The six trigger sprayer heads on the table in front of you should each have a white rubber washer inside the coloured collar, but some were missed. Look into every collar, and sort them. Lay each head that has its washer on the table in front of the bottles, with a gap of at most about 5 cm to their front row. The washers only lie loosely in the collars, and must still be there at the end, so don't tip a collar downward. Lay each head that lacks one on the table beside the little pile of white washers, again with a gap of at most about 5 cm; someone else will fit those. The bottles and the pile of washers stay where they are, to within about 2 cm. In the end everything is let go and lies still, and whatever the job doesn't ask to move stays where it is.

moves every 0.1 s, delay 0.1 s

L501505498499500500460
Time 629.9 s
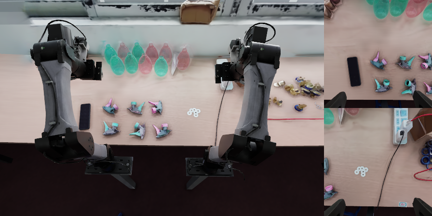C560 R565639367500589546600499501092 L429638369501588548600498501082

L502511497498501500460
L505529491493502500480
L508542486491503500500
L512554481489505501500
L514558480489506501500
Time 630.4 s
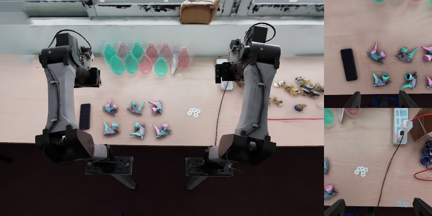C560 R565639367500589546600499501092 L431654363504594533600496499053

L514560481489507502500
L513562482489507503500
L512563483489507504500
L512564483489507504500
L510559486491506504500
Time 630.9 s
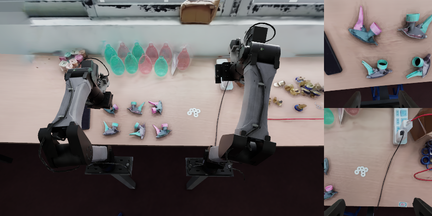C560 R565639367500589546600499501092 L437683352505599510599496490053

L509556488491505504500
L506542494493503503500
L503529498495502503500
L501513502
L500505502
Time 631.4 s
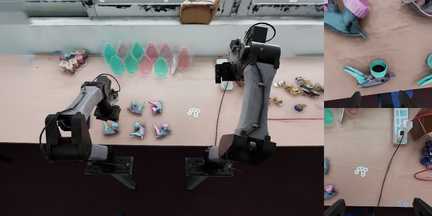C560 R565639367500589546600499501092 L439699349502600501599498485053

L500503499
L500503496
L501503495
L501503495
L501503495
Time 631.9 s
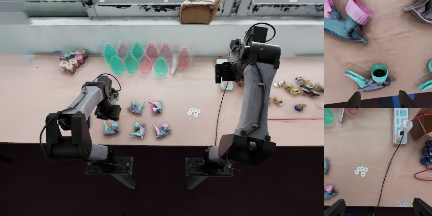C560 R565639367500589546600499501092 L439699349502600501599499485053

L500502496
L500501496
L500500497
L500500497
L500500497
L500500497
L500500497
L500500498
L500500498
L500499498
L500500498
hold
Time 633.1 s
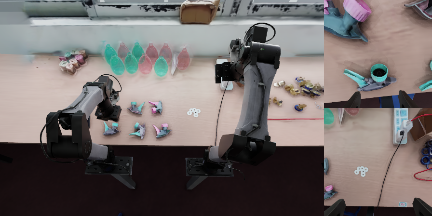C560 R565639367500589546600499501092 L439700348501600500599499485053

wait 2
L500503499
L500506499501498500500
L500515499
L500522502502497500500
L500527508504498500500
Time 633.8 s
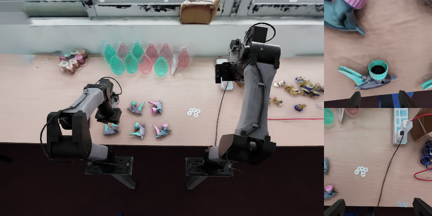C560 R565639367500589546600499501092 L439704344501600495599498486053

L500529513506498500500
L500523515507499500500
L500516517508499500500
L500507518508499500500
L500506516507500500500
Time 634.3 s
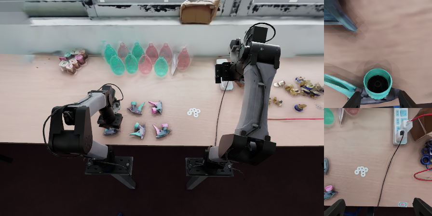C560 R565639367500589546600499501092 L439711342501600493599498487053

L500506516507500500500
L501506516507500500500
L501506516507500500500
L500506516507500500500
L500506516507500500500
L501506516507500500500
L500499508504500500500
L500492500500500500500
L500490511504502500500
L501489523509503500500
L501493526510503500500
L501497526511503500500
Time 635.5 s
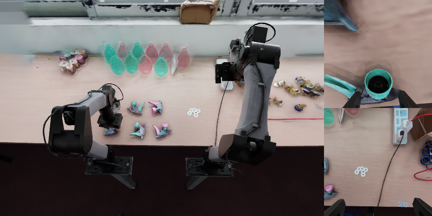C560 R565639367500589546600499501092 L439711343501600494599499487053

L500501523510503500500
L500505520508503500500
L500506514506502499500
L500507508503502499500
L500504507503502500500
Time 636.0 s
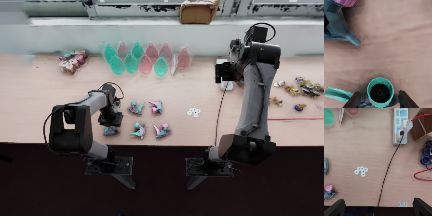C560 R565639367500589546600499501092 L439712345501600496599499487053

L500502509504502499500
L500501510504502499500
L500501510504502499500
L500501510504502499500
L500501510504502500500
L500501509504502500500
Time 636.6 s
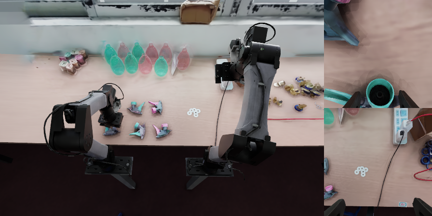C560 R565639367500589546600499501092 L439712346501600497599499486053

L500500507503501500500
L501500504
hold
hold
hold
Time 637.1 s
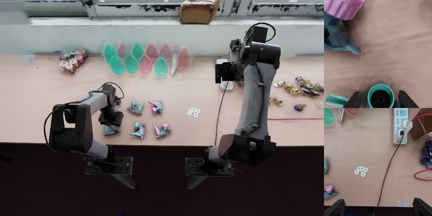C560 R565639367500589546600499501092 L439713348501600500599499485053

hold
L500500499500500500469
L500500499500500500469
L500500499500500500484
L500500499500500500491
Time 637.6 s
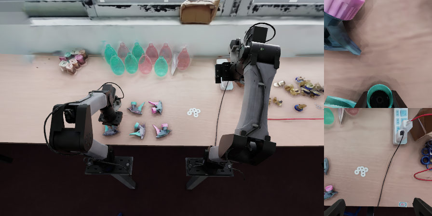C560 R565639367500589546600499501092 L439713348501600500599499485032

L500500499500500500491
L500500499500500500491
L500493499
L500486499
L503469500
L506451501500501500490
L522448507501504500490
L536455506500506500490
L553474502497508500490
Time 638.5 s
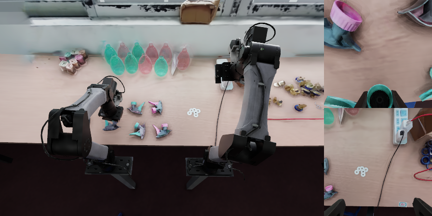C560 R565639367500589546600499501092 L446701351501600503597500477032

L561485503496507500490
L567492509496507500490
L569493513497506501490
L571492516499506500490
L571492516499506500490
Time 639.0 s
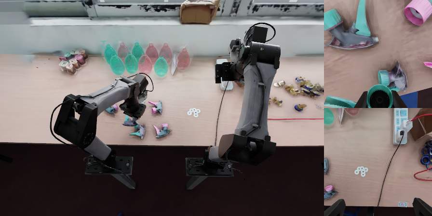C560 R565639367500589546600499501092 L474699354501600501590499457032

L571493516499506500490
L570494515499507501490
L570495514498508501490
L569495513498509502490
L565500512498509502490
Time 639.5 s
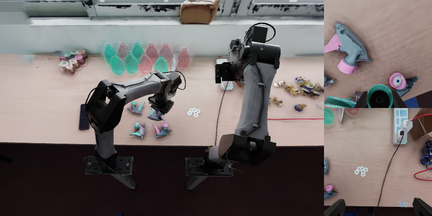C560 R565639367500589546600499501092 L506698361503600502581499442032

L561505509497509503490
L544516505497506503490
L531525502496505504490
L512529498496502504490
L506529500498500502490
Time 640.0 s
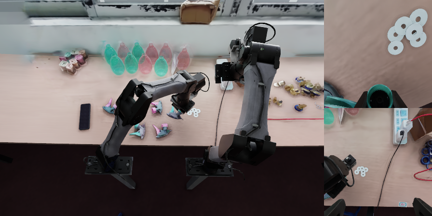C560 R565639367500589546600499501092 L525706363501600500575499433032

L503521500
L503516501
L504511501
L505508501
L503507500
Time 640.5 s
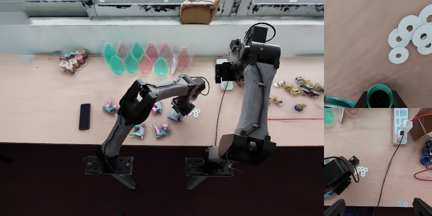C560 R565639367500589546600499501092 L526710363501600500575499433032

L502507500
L502507499
L502507499
L501506499
L502504500
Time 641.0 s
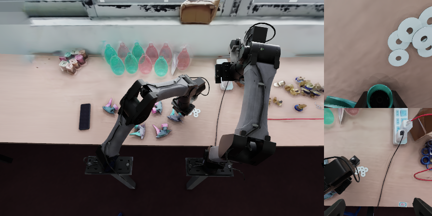C560 R565639367500589546600499501092 L526712363500600500574500433032

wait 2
L502498501
L501498501
L501498501
L501498501
L501498501
L501498501
L501498501
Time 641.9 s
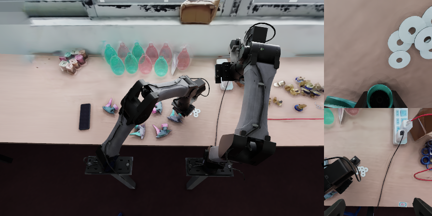C560 R565639367500589546600499501092 L526712363500600499575500434032

L501498501
L501498501
L501498501
L501498501
L501498501
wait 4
L500500500500500500521
L500499500500500500521
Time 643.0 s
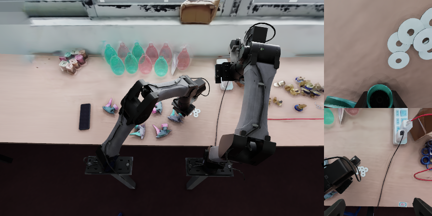C560 R565639367500589546600499501092 L526712363500600500575500434044

L500500500500500500515
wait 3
L499492499
L499484500
L497464500499501501500
L491447498499502501500
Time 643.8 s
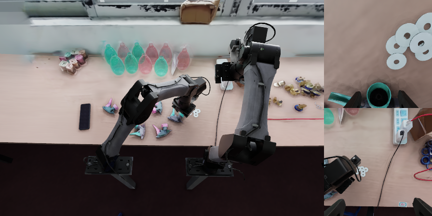C560 R565639367500589546600499501092 L528707365503600501575499434051

L472449497498507503500
L452458496497512504500
L432471498497518504500
L418483502498522503500
L414496503498526502500
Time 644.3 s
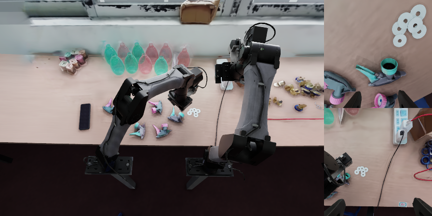C560 R565639367500589546600499501092 L514697365500600499567499426051

L422502506500529500500
L441505508502528498500
L454505508503525497500
L474503507504519496500
L485500504504514497500
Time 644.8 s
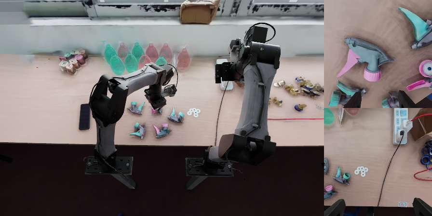C560 R565639367500589546600499501092 L489701368498600495547497412051

L493496503504510497500
L495494501503506498500
L494494500502504498500
L493493499502503499500
L493493499502502499500
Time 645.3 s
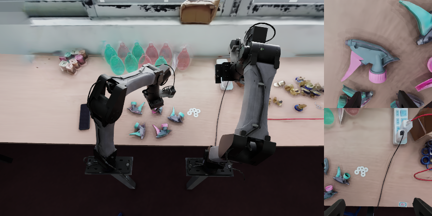C560 R565639367500589546600499501092 L489701369499600498541498409051

L494494499
L496497499
L497500499
L499502499
hold
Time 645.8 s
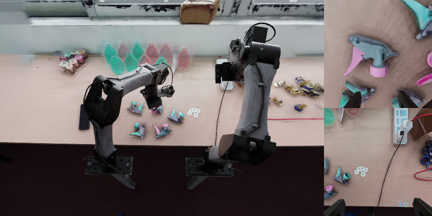C560 R565639367500589546600499501092 L488700368500600499540499408051

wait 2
L502505504501500499500
L504509508503501498500
L504517508503501498500
L504524506503501498500
L503527503501501499500
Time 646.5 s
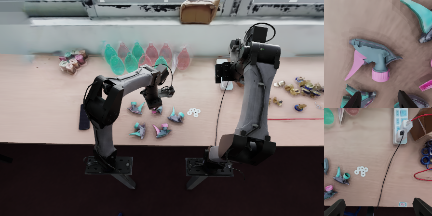C560 R565639367500589546600499501092 L488703369502600501539501408051

L502528502
L501525501499500501500
L500524499497500502500
L499522497496500503500
L497521494495500503500
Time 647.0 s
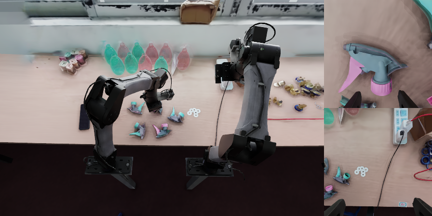C560 R565639367500589546600499501092 L488708369503600503539501408051

L497519494495500503500
L498516495496500503500
L499514497496500502500
L499514497496500502500
L499514497496500502500
L498514497496500502500
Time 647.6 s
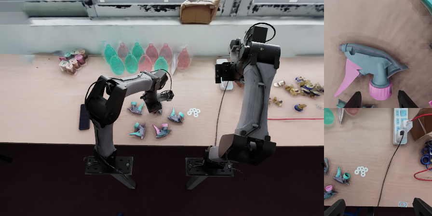C560 R565639367500589546600499501092 L488710369502600501539500408051

L499512497497500502500
L500506498
hold
hold
hold
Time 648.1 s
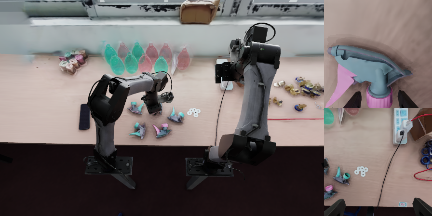C560 R565639367500589546600499501092 L488712368500600499539499408051

L500500499499500500470
L500500499499500500470
L500500499500500500485
L500500499500500500491
L500500499500500500491
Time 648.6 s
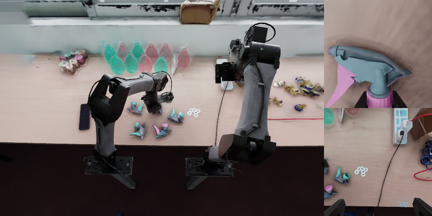C560 R565639367500589546600499501092 L487712368500600499539499408031

L500500499500500500491
L500493499
L500485499
L499467502
L499448505500501500490
L497444524500503500490
L492448538501506499490
L485467553499508501490
L480489559495511503490
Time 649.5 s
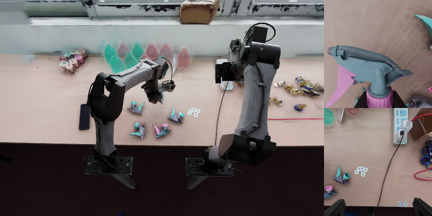C560 R565639367500589546600499501092 L488696386503600504536503407031

L481506560494513504490
L481511558494514503490
L485514542495513502490
L488518528496511502490
L492522507495508502490
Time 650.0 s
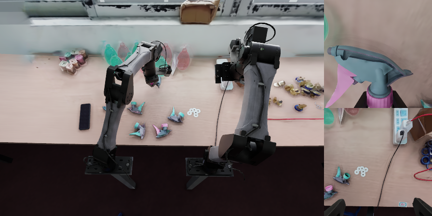C560 R565639367500589546600499501092 L484704408502600501526501404031

L496523499496506502490
L497516498498504501490
L498513499
L499507502
L499503504
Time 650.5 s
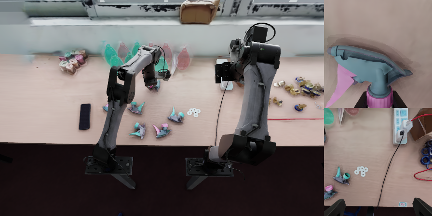C560 R565639367500589546600499501092 L483711407500600497522497403031

L500501504
L499501503
L499500502
L499500502
hold
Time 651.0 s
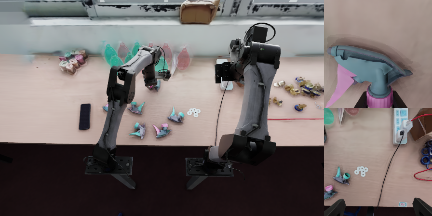C560 R565639367500589546600499501092 L483711408500600498521498402031

hold
hold
hold
hold
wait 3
L500500501501500500521
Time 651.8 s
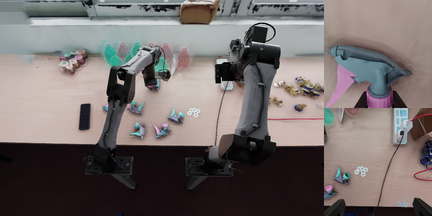C560 R565639367500589546600499501092 L483711408500600497521497402034

L500500501501500500521
L500500501501500500515
hold
hold
hold
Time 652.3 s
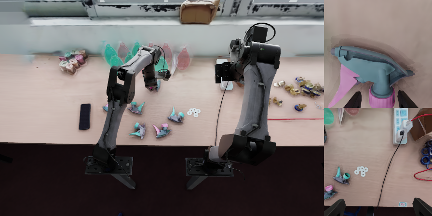C560 R565639367500589546600499501092 L483711408501600499521498402051

L499492498
L499483498
L498462495499498500500
L497441493499496500500
L489442478497484500500
L480455459493472499500
L470473439489457498500
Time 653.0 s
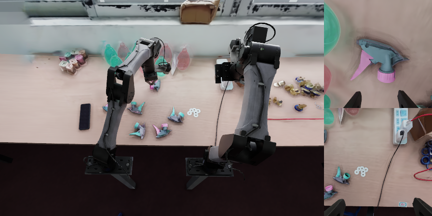C560 R565639367500589546600499501092 L479700404499600496534496406051

L467476437492446496500
L470477448498438493500
L476480463503435491500
L479488475506434490500
L481494482506435490500
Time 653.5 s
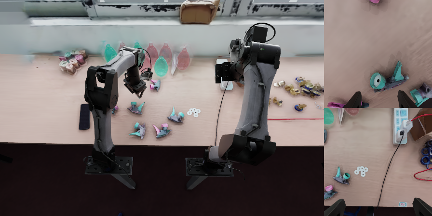C560 R565639367500589546600499501092 L463699383504599487584490446051

L487496490506444490500
L492496498507452491500
L501493505508468492500
L506490507507479493500
L509487508507488494500
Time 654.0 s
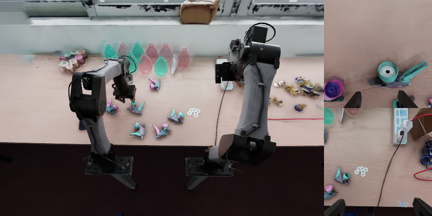C560 R565639367500589546600499501092 L457703378513599493599487495051

L508485506506493495500
L507485504505495496500
L506484503505496496500
L506484502505496496500
L506486502504497497500
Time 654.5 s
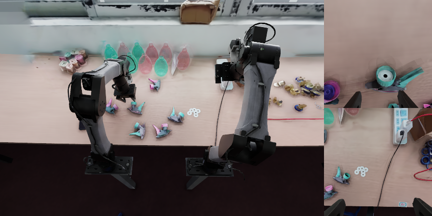C560 R565639367500589546600499501092 L458701380516599498599484500051

L504492501503498498500
L502498500
L502501499
hold
hold
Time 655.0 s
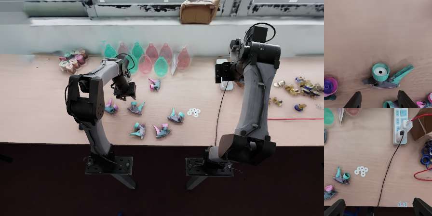C560 R565639367500589546600499501092 L458700380517598500598483502051

hold
L502504504502501500500
L504508508504500500500
L506515508504500499500
L508520507503500499500
L509523503
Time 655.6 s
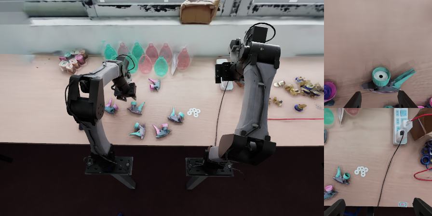C560 R565639367500589546600499501092 L459703381518598503598482502051

L509525501500501500500
L508525499498501501500
L507523498497501501500
L505522496495501501500
L503522493494501501500
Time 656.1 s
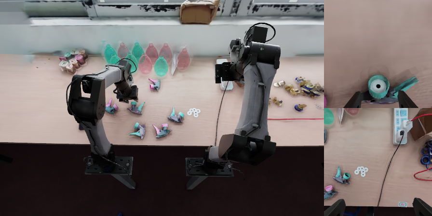C560 R565639367500589546600499501092 L461707380519598504598481502051

L502519494494501501500
L502516495495501501500
L503515496496501501500
L503514496496501501500
L503514496495501501500
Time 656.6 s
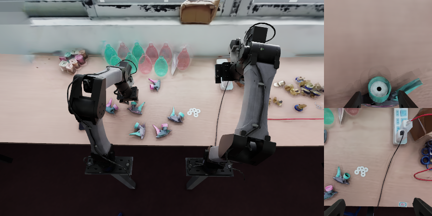C560 R565639367500589546600499501092 L461709380518598503598482502051

L503513496496501501500
L502511497496501501500
L501506499
L500502500
hold
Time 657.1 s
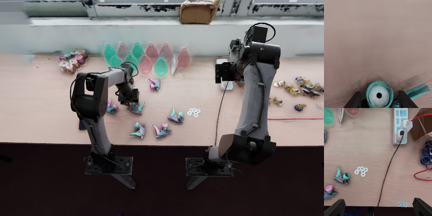C560 R565639367500589546600499501092 L461712379518598499598482502051

hold
L500499502
L500499502
L499499502
L499499502
L499499502
L499499502
L500499502
L499499502
L500499502
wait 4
L499500500500500500471
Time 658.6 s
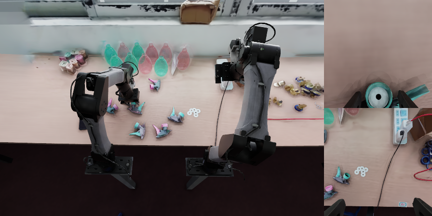C560 R565639367500589546600499501092 L461712379518598500598482502045

L499500500500500500471
L499500500500500500484
L499500499500500500491
L499500499500500500491
L499500499500500500491
L498493499
L497485499
L494467500500498500490
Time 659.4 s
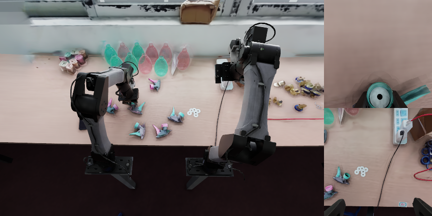C560 R565639367500589546600499501092 L462711380518598500598482502032

L490450500500497500490
L489449503499487500490
L487453506499478500490
L488468510498466500490
L490481514497457500490
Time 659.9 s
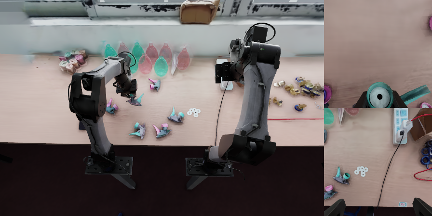C560 R565639367500589546600499501092 L460699386518598505597481516032

L490488519497451500490
L490494523497447500490
L489500526496445500490
L489503528496444500490
L489502531498444500490
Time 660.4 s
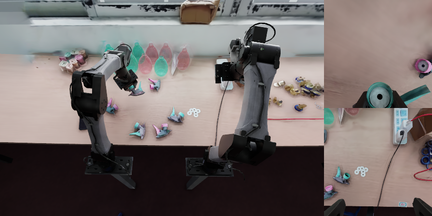C560 R565639367500589546600499501092 L459696397513598513571482568032

L489500532499444501490
L489504531499446501490
L489510530499448501490
L490522521498457501490
L491530515497465501490
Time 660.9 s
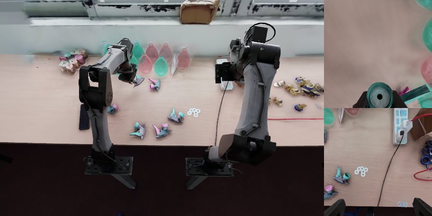C560 R565639367500589546600499501092 L457699410504598518519482597032

L493532511498477501490
L496530512501486502490
L497521511503493502490
L497514508503496502490
L497511502501497502490
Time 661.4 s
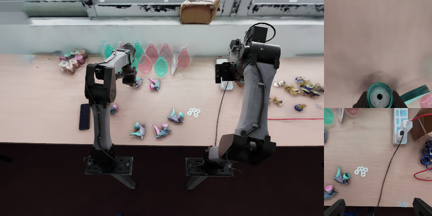C560 R565639367500589546600499501092 L456708414501598518501482598032

L497511498
L497511495498498502490
L497511494498499502490
L497510494498499502490
L497510494497499502490
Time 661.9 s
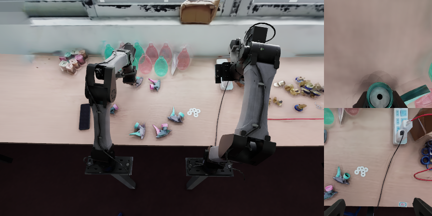C560 R565639367500589546600499501092 L456709414500598518500482598032

L497508495
L498505497
L499503497
L499502498
L499502498
L499502498
L499501498
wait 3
L500501499500500500521
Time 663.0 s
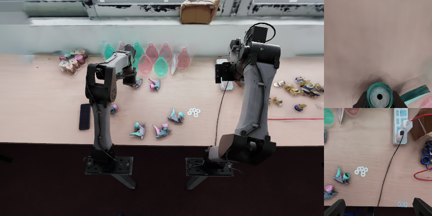C560 R565639367500589546600499501092 L455711414499599517499483599032

L500500499500500500521
L500499500500500500514
L502495504
L502487503
L502478501
L502457496501503499500
L502436491501505499500
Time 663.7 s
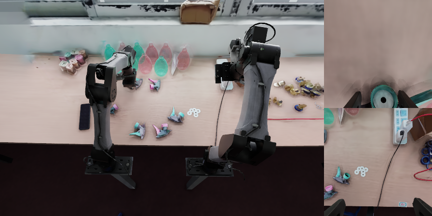C560 R565639367500589546600499501092 L454711413498599515499485599051

L499433482499517499500
L497433475499530499500
L493449467496547499500
L491465463494558499500
L487478459492566500500
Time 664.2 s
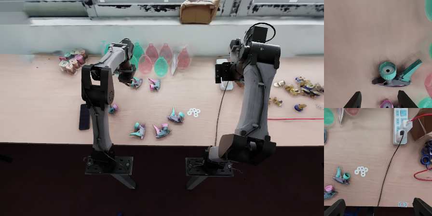C560 R565639367500589546600499501092 L453697407500599512533489594051

L486486455491570501500
L488486455492572502500
L489484457494573503500
L487482459496574504500
L484481461498574505500
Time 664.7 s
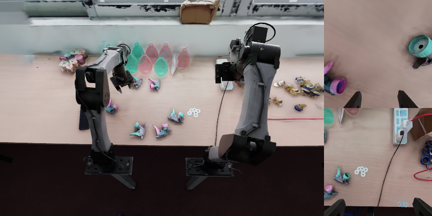C560 R565639367500589546600499501092 L448699390498600497595503531051

L482483464501574506500
L482485468503574507500
L482489474506573506500
L483491479509572506500
L485494487510562504500
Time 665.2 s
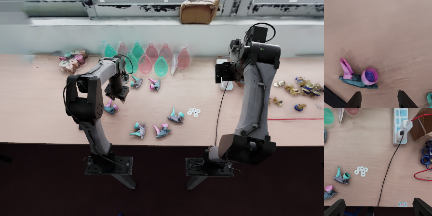C560 R565639367500589546600499501092 L441700372490599499586508449051

L487496495511553503500
L491495505510536501500
L494493509509524500500
L497490511508514500500
L498489509508508499500
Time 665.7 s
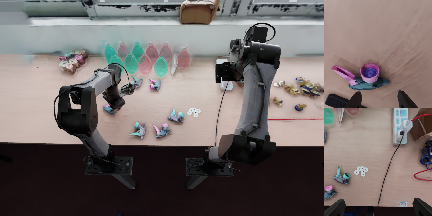C560 R565639367500589546600499501092 L439702371489599507562512422051

L498488507507505499500
L498488505506503499500
L498487505506502498500
L499489503505502498500
L500494502503501498500
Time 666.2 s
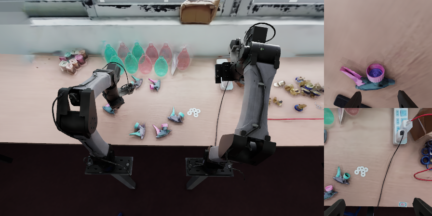C560 R565639367500589546600499501092 L438699372489599512559516421051

hold
L502502500
L502502500
L502501500
L502501499
L502501499
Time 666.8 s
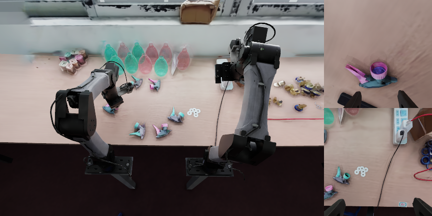C560 R565639367500589546600499501092 L438699372490599513559516421051

hold
hold
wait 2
L499505505501498500500
L498508510504497500500
L497516512504497500500
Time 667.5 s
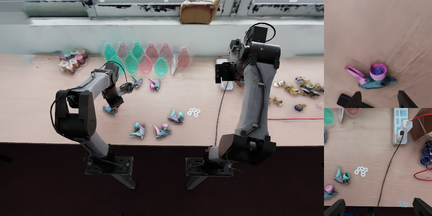C560 R565639367500589546600499501092 L438700373491598515559517421051

L495523512503496500500
L495527510501496500500
L496528507499497500500
L497524504
L498520501499498500500
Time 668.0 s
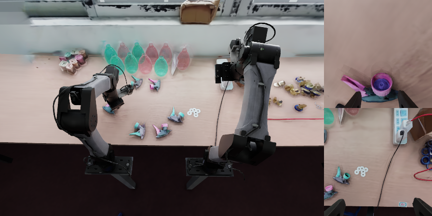C560 R565639367500589546600499501092 L437707375491598515561517422051

L498516499498498500500
L498514498497498500500
L499511499497498500500
L499509499
L499507499
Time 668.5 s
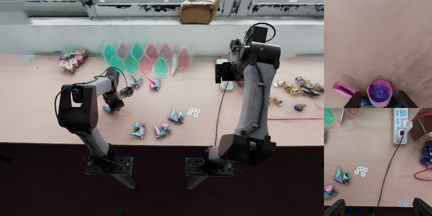C560 R565639367500589546600499501092 L436710374490599513561516422051

L499506499
L499506499
L499505499
L500503500
hold
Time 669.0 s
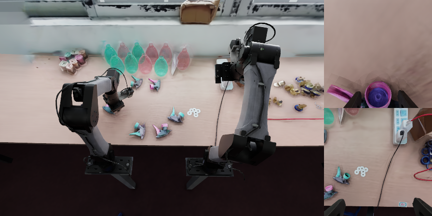C560 R565639367500589546600499501092 L436712374490599512562515423051

hold
hold
L500500501500500501471
L500500501500501501471
L500500501500501501485
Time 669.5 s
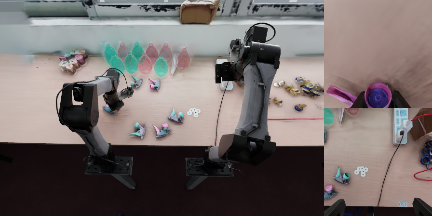C560 R565639367500589546600499501092 L436712374490599511562515423031

L500499501500501501491
L500500501500501501491
L499500500500501501491
L500492499
L501485499
L506467497
L511449496501503500490
L530445497501510500490
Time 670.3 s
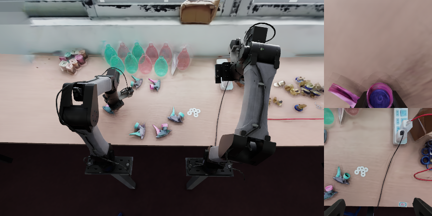C560 R565639367500589546600499501092 L437709374490599511562514423031

L545450497501517500490
L564468496499526500490
L572482496498530501490
L577488499498534501490
L578493503498536501490
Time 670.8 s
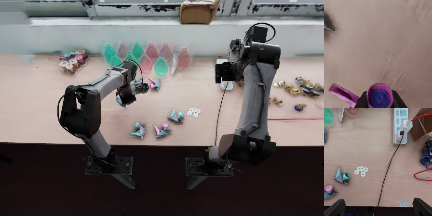C560 R565639367500589546600499501092 L466697376496598517530518406031

L578496505497537502490
L578496504498537502490
L580495504498539501490
L580495503498539501490
L580495502497540501490
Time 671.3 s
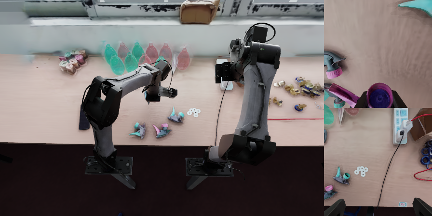C560 R565639367500589546600499501092 L497697380502598519488519403031

L579496501496540501490
L576502499496540502490
L572507497495539503490
L556518494495533503490
L541527493495526504490
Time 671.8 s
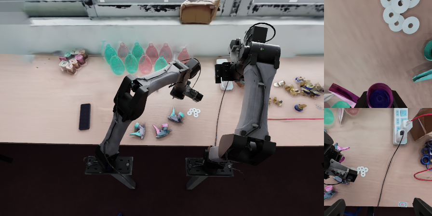C560 R565639367500589546600499501092 L530700385511598518447521418031

L519531490494517504490
L509529493495511503490
L505519493497508501490
L507511495498506499490
L506507495498505499490
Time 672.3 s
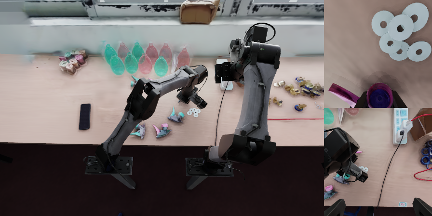C560 R565639367500589546600499501092 L534710384509599513437516424031

L505506494498504499490
L504506493498504499490
L504506493498504499490
L503505493497504500490
L504503493497504500490
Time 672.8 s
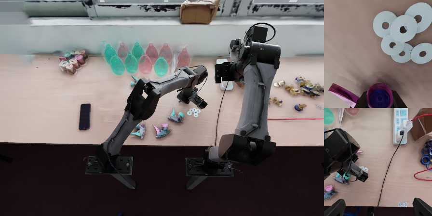C560 R565639367500589546600499501092 L534711384509599513436516425031

L504503494498503500490
L504502495
L503500497
L502499498
hold
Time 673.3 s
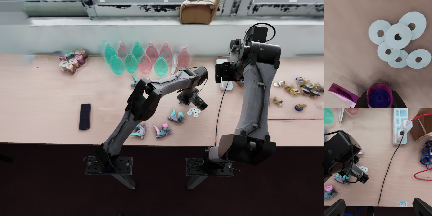C560 R565639367500589546600499501092 L535712382510599511434515426031

hold
hold
L500499501500500500521
L499499501500500500521
L500499501500500500515
hold
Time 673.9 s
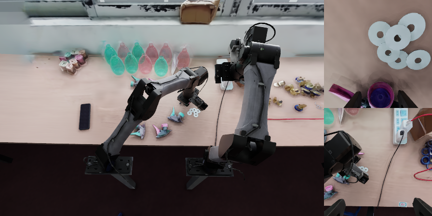C560 R565639367500589546600499501092 L536711383510599511434515426051

hold
hold
L497492498
L496483497
L492462493
L487442489
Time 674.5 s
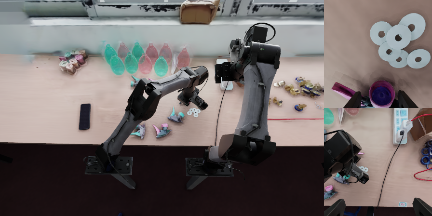C560 R565639367500589546600499501092 L535710382510599511434515426051

L473439482498497501500
L461439476497496502500
L446451470496493502500
L434470465494491504500
L426486465492489506500
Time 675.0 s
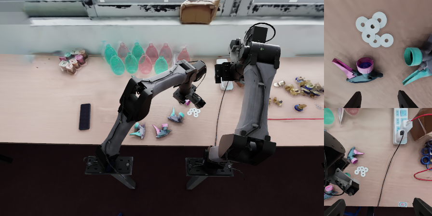C560 R565639367500589546600499501092 L519696372503600504435505424051

L428492469492488505500
L432493470493487503500
L434491469494487502500
L435490469495488501500
L436492469496488501500
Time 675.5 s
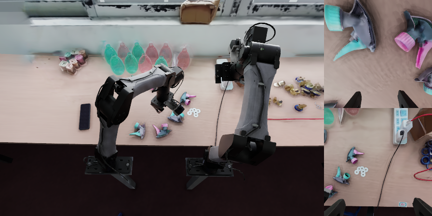C560 R565639367500589546600499501092 L491698360494599491447489416051

L436497468495489502500
L437501467495490502500
L447504471496492501500
L456505475497494500500
L474503485500497499500
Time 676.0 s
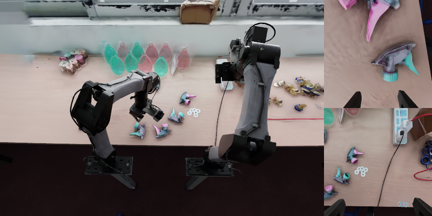C560 R565639367500589546600499501092 L469700349490598481459479412051

L486501491
L494498496
L495497497502500498500
L495496496
L494495496
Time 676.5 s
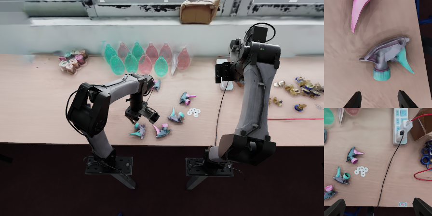C560 R565639367500589546600499501092 L468701349491598481458479412051

L494495496
L495496496
L497497497
L499500497
hold
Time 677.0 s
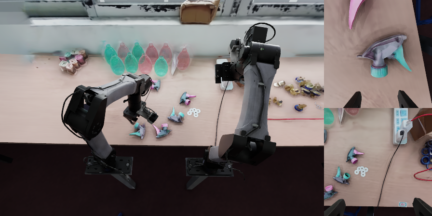C560 R565639367500589546600499501092 L467700348492598483458481411051

hold
hold
hold
L501505504502499499500
L502510508505498498500
L502517508505498498500
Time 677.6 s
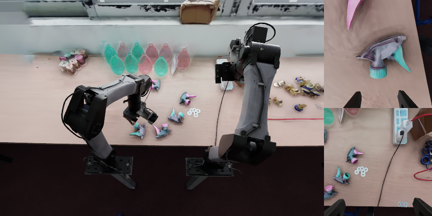C560 R565639367500589546600499501092 L467702348493598483458481411051

L502522508505498498500
L501523505503498499500
L500524502
L499521500500498501500
L499519498
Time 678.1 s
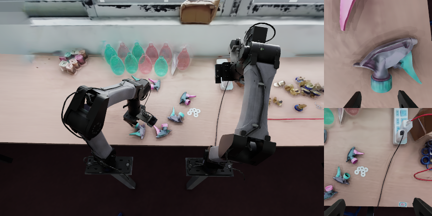C560 R565639367500589546600499501092 L466709347494599485458484410051

L499515497498498502500
L498514495496498502500
L498511496496498502500
L499510497497498502500
L499509498497498502500
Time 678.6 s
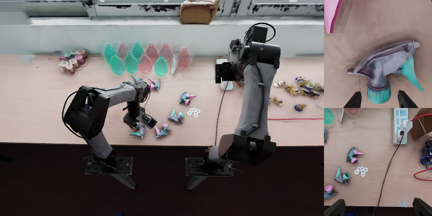C560 R565639367500589546600499501092 L466711346494599485458484411051

L499508498497498502500
L499508499497498502500
L499508499497498502500
L499506499498498502500
L500502501
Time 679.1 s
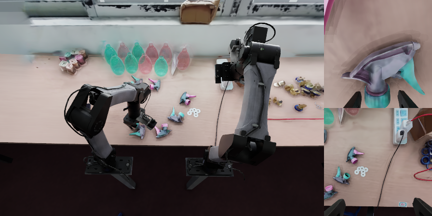C560 R565639367500589546600499501092 L465713346493598482459481411051

hold
hold
L500500501500500500470
L500500501501500500470
L500499501501500500484
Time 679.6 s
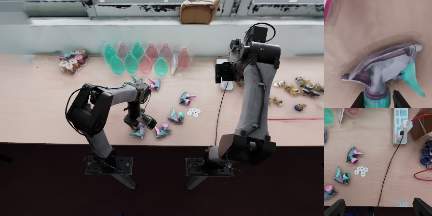C560 R565639367500589546600499501092 L465713346492598482460480410031

L501499501501500500491
L500500501501500500491
L500500501501501500491
L501493502
L501486504
L505468506501499500490
L508452508500497500490
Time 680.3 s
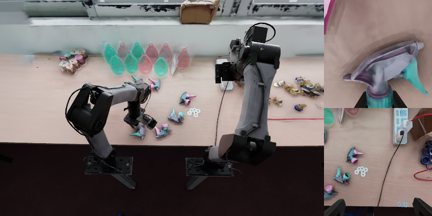C560 R565639367500589546600499501092 L467710348493598484461482410031

L520451503499488501490
L530457495498479501490
L546472485496468501490
L558483482495460500490
L564492484494453500490
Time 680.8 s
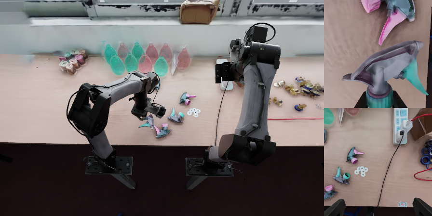C560 R565639367500589546600499501092 L481698351499599486483486402031

L566496487494448501490
L568495490495446500490
L570494492497445500490
L572494494498445499490
L574495497500445499490
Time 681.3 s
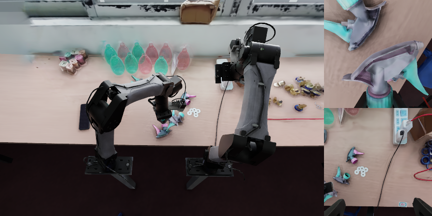C560 R565639367500589546600499501092 L509698346506599484548483414031

L576496499500444498490
L577496500501444497490
L575501501501446497490
L573505501501448497490
L560516502502458498490
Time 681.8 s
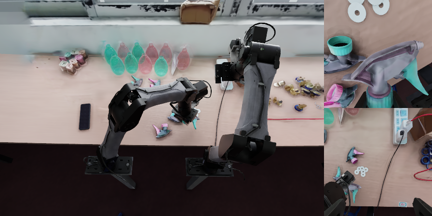C560 R565639367500589546600499501092 L534700344513599490587483453031

L548524503503466499490
L532527504504478499490
L523527507505487498490
L517518508506493497490
L514513507506497497490
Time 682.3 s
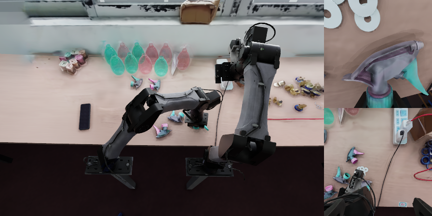C560 R565639367500589546600499501092 L545710343515599492597483481031

L509509504505499498490
L506509502504500500490
L504508501504501501490
L503507500504501501490
L503506501504502500490
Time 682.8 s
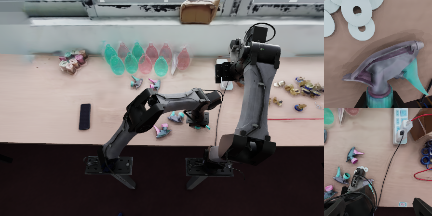C560 R565639367500589546600499501092 L546711344517598493597483482031

L504505501504502500490
L503504500503502500490
L502503500
L500502500
L499502501
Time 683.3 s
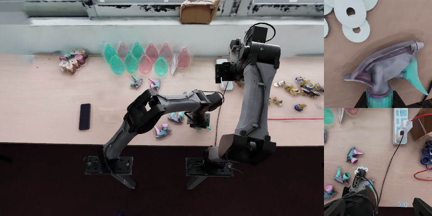C560 R565639367500589546600499501092 L547712344517598496597483481031

hold
hold
hold
L499501500500500501521
L499501500500500501522
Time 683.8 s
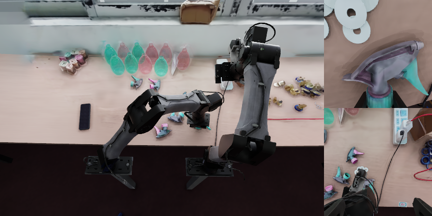C560 R565639367500589546600499501092 L547712344517599496597483481044

L499500500500500500515
hold
L500498500
L500498500
L499489500
L498481500
L492460501500500500500
L487440503500499500500
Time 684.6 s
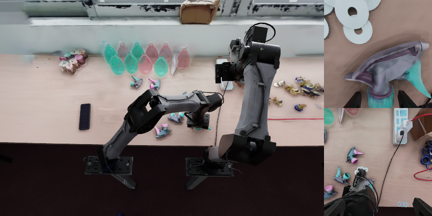C560 R565639367500589546600499501092 L546713344515599496597484481051

L472434505502496504500
L458435505503493506500
L437452507503488511500
L423471507502484516500
L414490505501481521500
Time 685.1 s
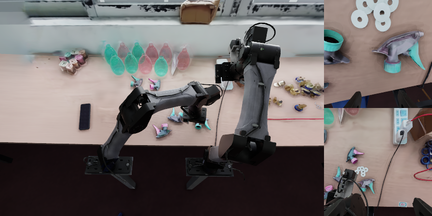C560 R565639367500589546600499501092 L533698346507600499599493486051

L414498504500480522500
L428498503501482518500
L439495503501485514500
L460489502502489509500
L474486501502492505500
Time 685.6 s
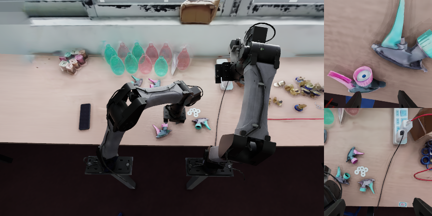C560 R565639367500589546600499501092 L508705348484599498599516503051

L484484500502494503500
L487483499502495502500
L488483499502495501500
L488483499501495501500
L489483499501495501500
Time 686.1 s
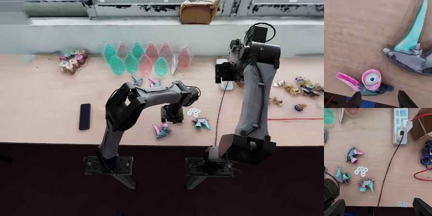C560 R565639367500589546600499501092 L507704348483599498598517504051

L490485499501496501500
L492490499
L495496498
L498500499
hold
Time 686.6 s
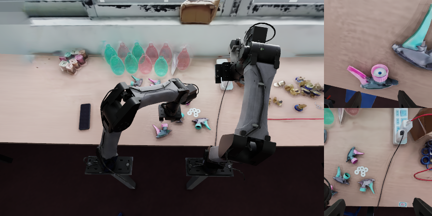C560 R565639367500589546600499501092 L504700348482598499598518508051

hold
L501501501
L501501501
L501501501
L502501501
L502501501
L501501501
L501501501
L501501501
L502501501
L502501501
L501501501
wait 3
L506506502501500498500
L509511504502500496500
L509519504503500496500
L507526502502500496500
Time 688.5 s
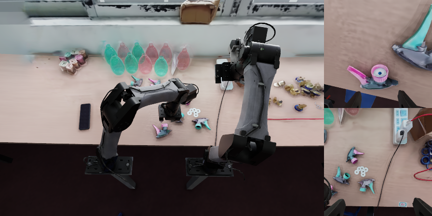C560 R565639367500589546600499501092 L506702349485599500598515509051

L501531498
L499531497500500500500
L498527497
L497524497499500501500
L496520496498500502500
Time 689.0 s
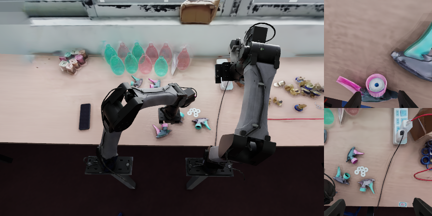C560 R565639367500589546600499501092 L504708348485599500598515509051

L495518495498500502500
L496515496
L496513496
L498511497
L498511497
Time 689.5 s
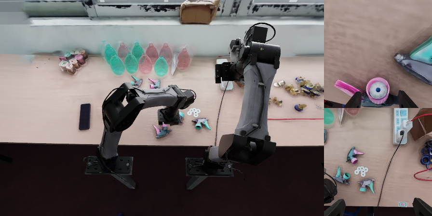C560 R565639367500589546600499501092 L504710348484599500598516509051

L497511497
L497511497
L498509497
L500506499
L501502499
hold
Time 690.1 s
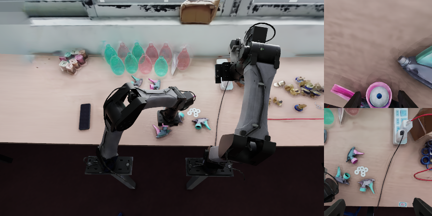C560 R565639367500589546600499501092 L503712347483599499598517508051

hold
hold
hold
L500500499500500500470
L500500499500500500470
L500500499500500500484
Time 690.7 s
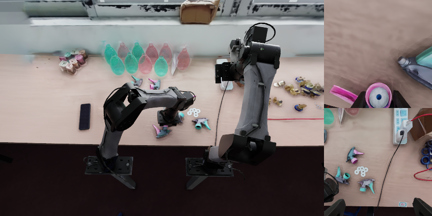C560 R565639367500589546600499501092 L503713347483599499598517508031

L500499500500499500491
L500499500500499500491
L500499500500499500491
L502492500
L503485500
L504467502500501500490
L504449505500503500490
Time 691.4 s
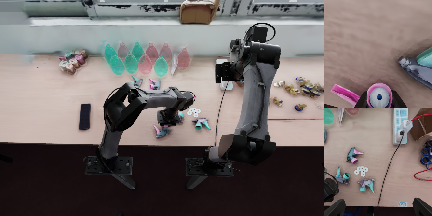C560 R565639367500589546600499501092 L504710348483599499598517509031

L492447516500513500490
L475452523499522501490
L453464534499535502490
L442471545501545501490
L438477550502553500490
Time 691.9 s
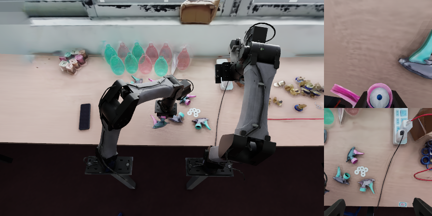C560 R565639367500589546600499501092 L493700360484599500597516482031

L438483551502558500490
L444487556504561499490
L447488559505562498490
L448487560506563498490
L449485561506564498490
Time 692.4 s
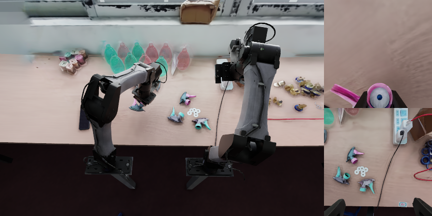C560 R565639367500589546600499501092 L470700377487599504574513434031

L450485562506564498490
L453485564506564497490
L457493566506562496490
L460502563504561496490
L472513551504552497490
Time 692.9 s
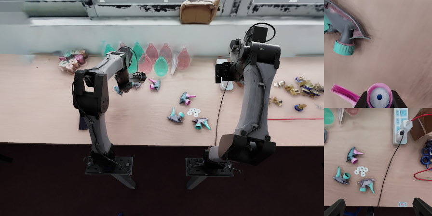C560 R565639367500589546600499501092 L444700401496599511514512402031

L483519542504543497490
L497521529504530497490
L505519526506520496490
L507511522507512496490
L507506519507508497490
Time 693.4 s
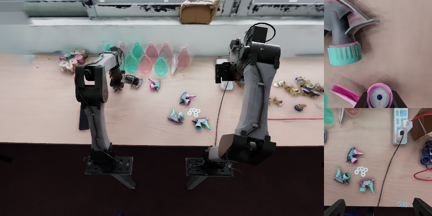C560 R565639367500589546600499501092 L441710407500599511488511401031

L506503514505506497490
L506503510503505497490
L505503508502504497490
L506501507502504497490
L506500508502504497490
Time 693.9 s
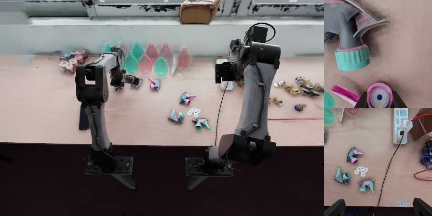C560 R565639367500589546600499501092 L441710409500599513487513402031

L506500508503504497490
L505500507502503497490
L504500506502503497490
L503500504
L502500503
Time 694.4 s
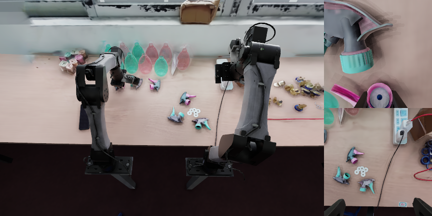C560 R565639367500589546600499501092 L442710410503599515483515403031

L501500502
hold
hold
hold
hold
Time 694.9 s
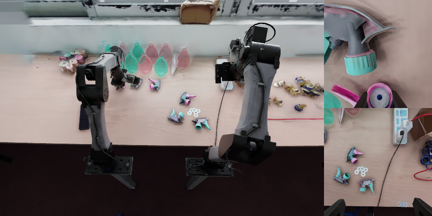C560 R565639367500589546600499501092 L443710411504599515483516403031

L499500500500499501521
L499500500500499501521
L499500500500499501515
L499497501
L499496501
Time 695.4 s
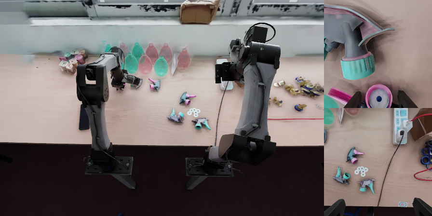C560 R565639367500589546600499501092 L443711410504599514483515403051

L499496501
L498488499
L498480498
L496458492500497501500
L495437485500495501500
L486430470498483501500
L477429457498471501500
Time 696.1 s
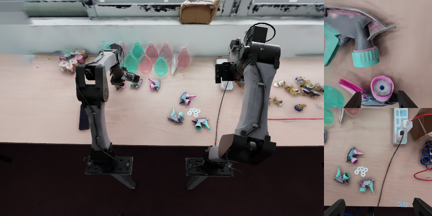C560 R565639367500589546600499501092 L442699409504599515489516402051

L465443443495456501500
L457459433492446500500
L455473424489439499500
L455479422488435498500
L458477424489434497500
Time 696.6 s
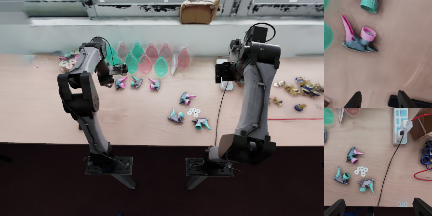C560 R565639367500589546600499501092 L425685390498599510552510415051

L460475424491434496500
L462476424492435496500
L465479424492436495500
L474486434493446495500
L483491444494455495500
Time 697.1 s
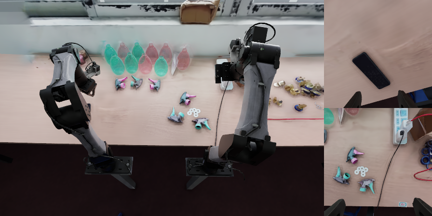C560 R565639367500589546600499501092 L407678371498600504596503471051

L496496461495471495500
L504497473497482496500
L508497481498491497500
L509496484498494498500
L508495485498496499500
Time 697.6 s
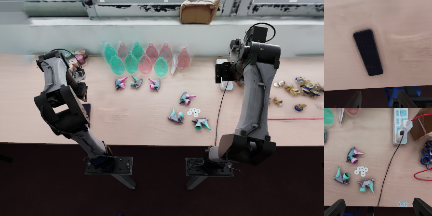C560 R565639367500589546600499501092 L404679364500600501600500494051

L508494485498497499500
L508494485498497499500
L507495487
L504497491
L502500495
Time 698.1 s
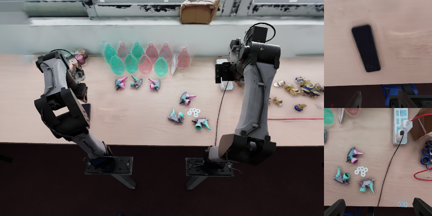C560 R565639367500589546600499501092 L405677361500600501600500497051

L500502498
hold
hold
hold
hold
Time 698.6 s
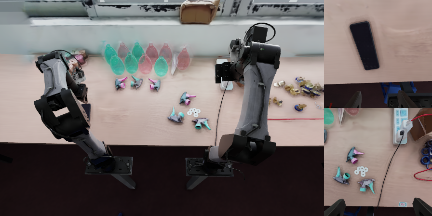C560 R565639367500589546600499501092 L406677360501600500600499497051

hold
hold
hold
hold
hold
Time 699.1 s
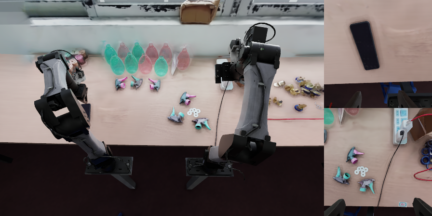C560 R565639367500589546600499501092 L406677360501600500600499497051

hold
hold
hold
hold
hold
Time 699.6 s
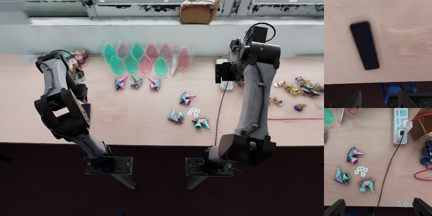C560 R565639367500589546600499501092 L406677360501600500600499497051

done
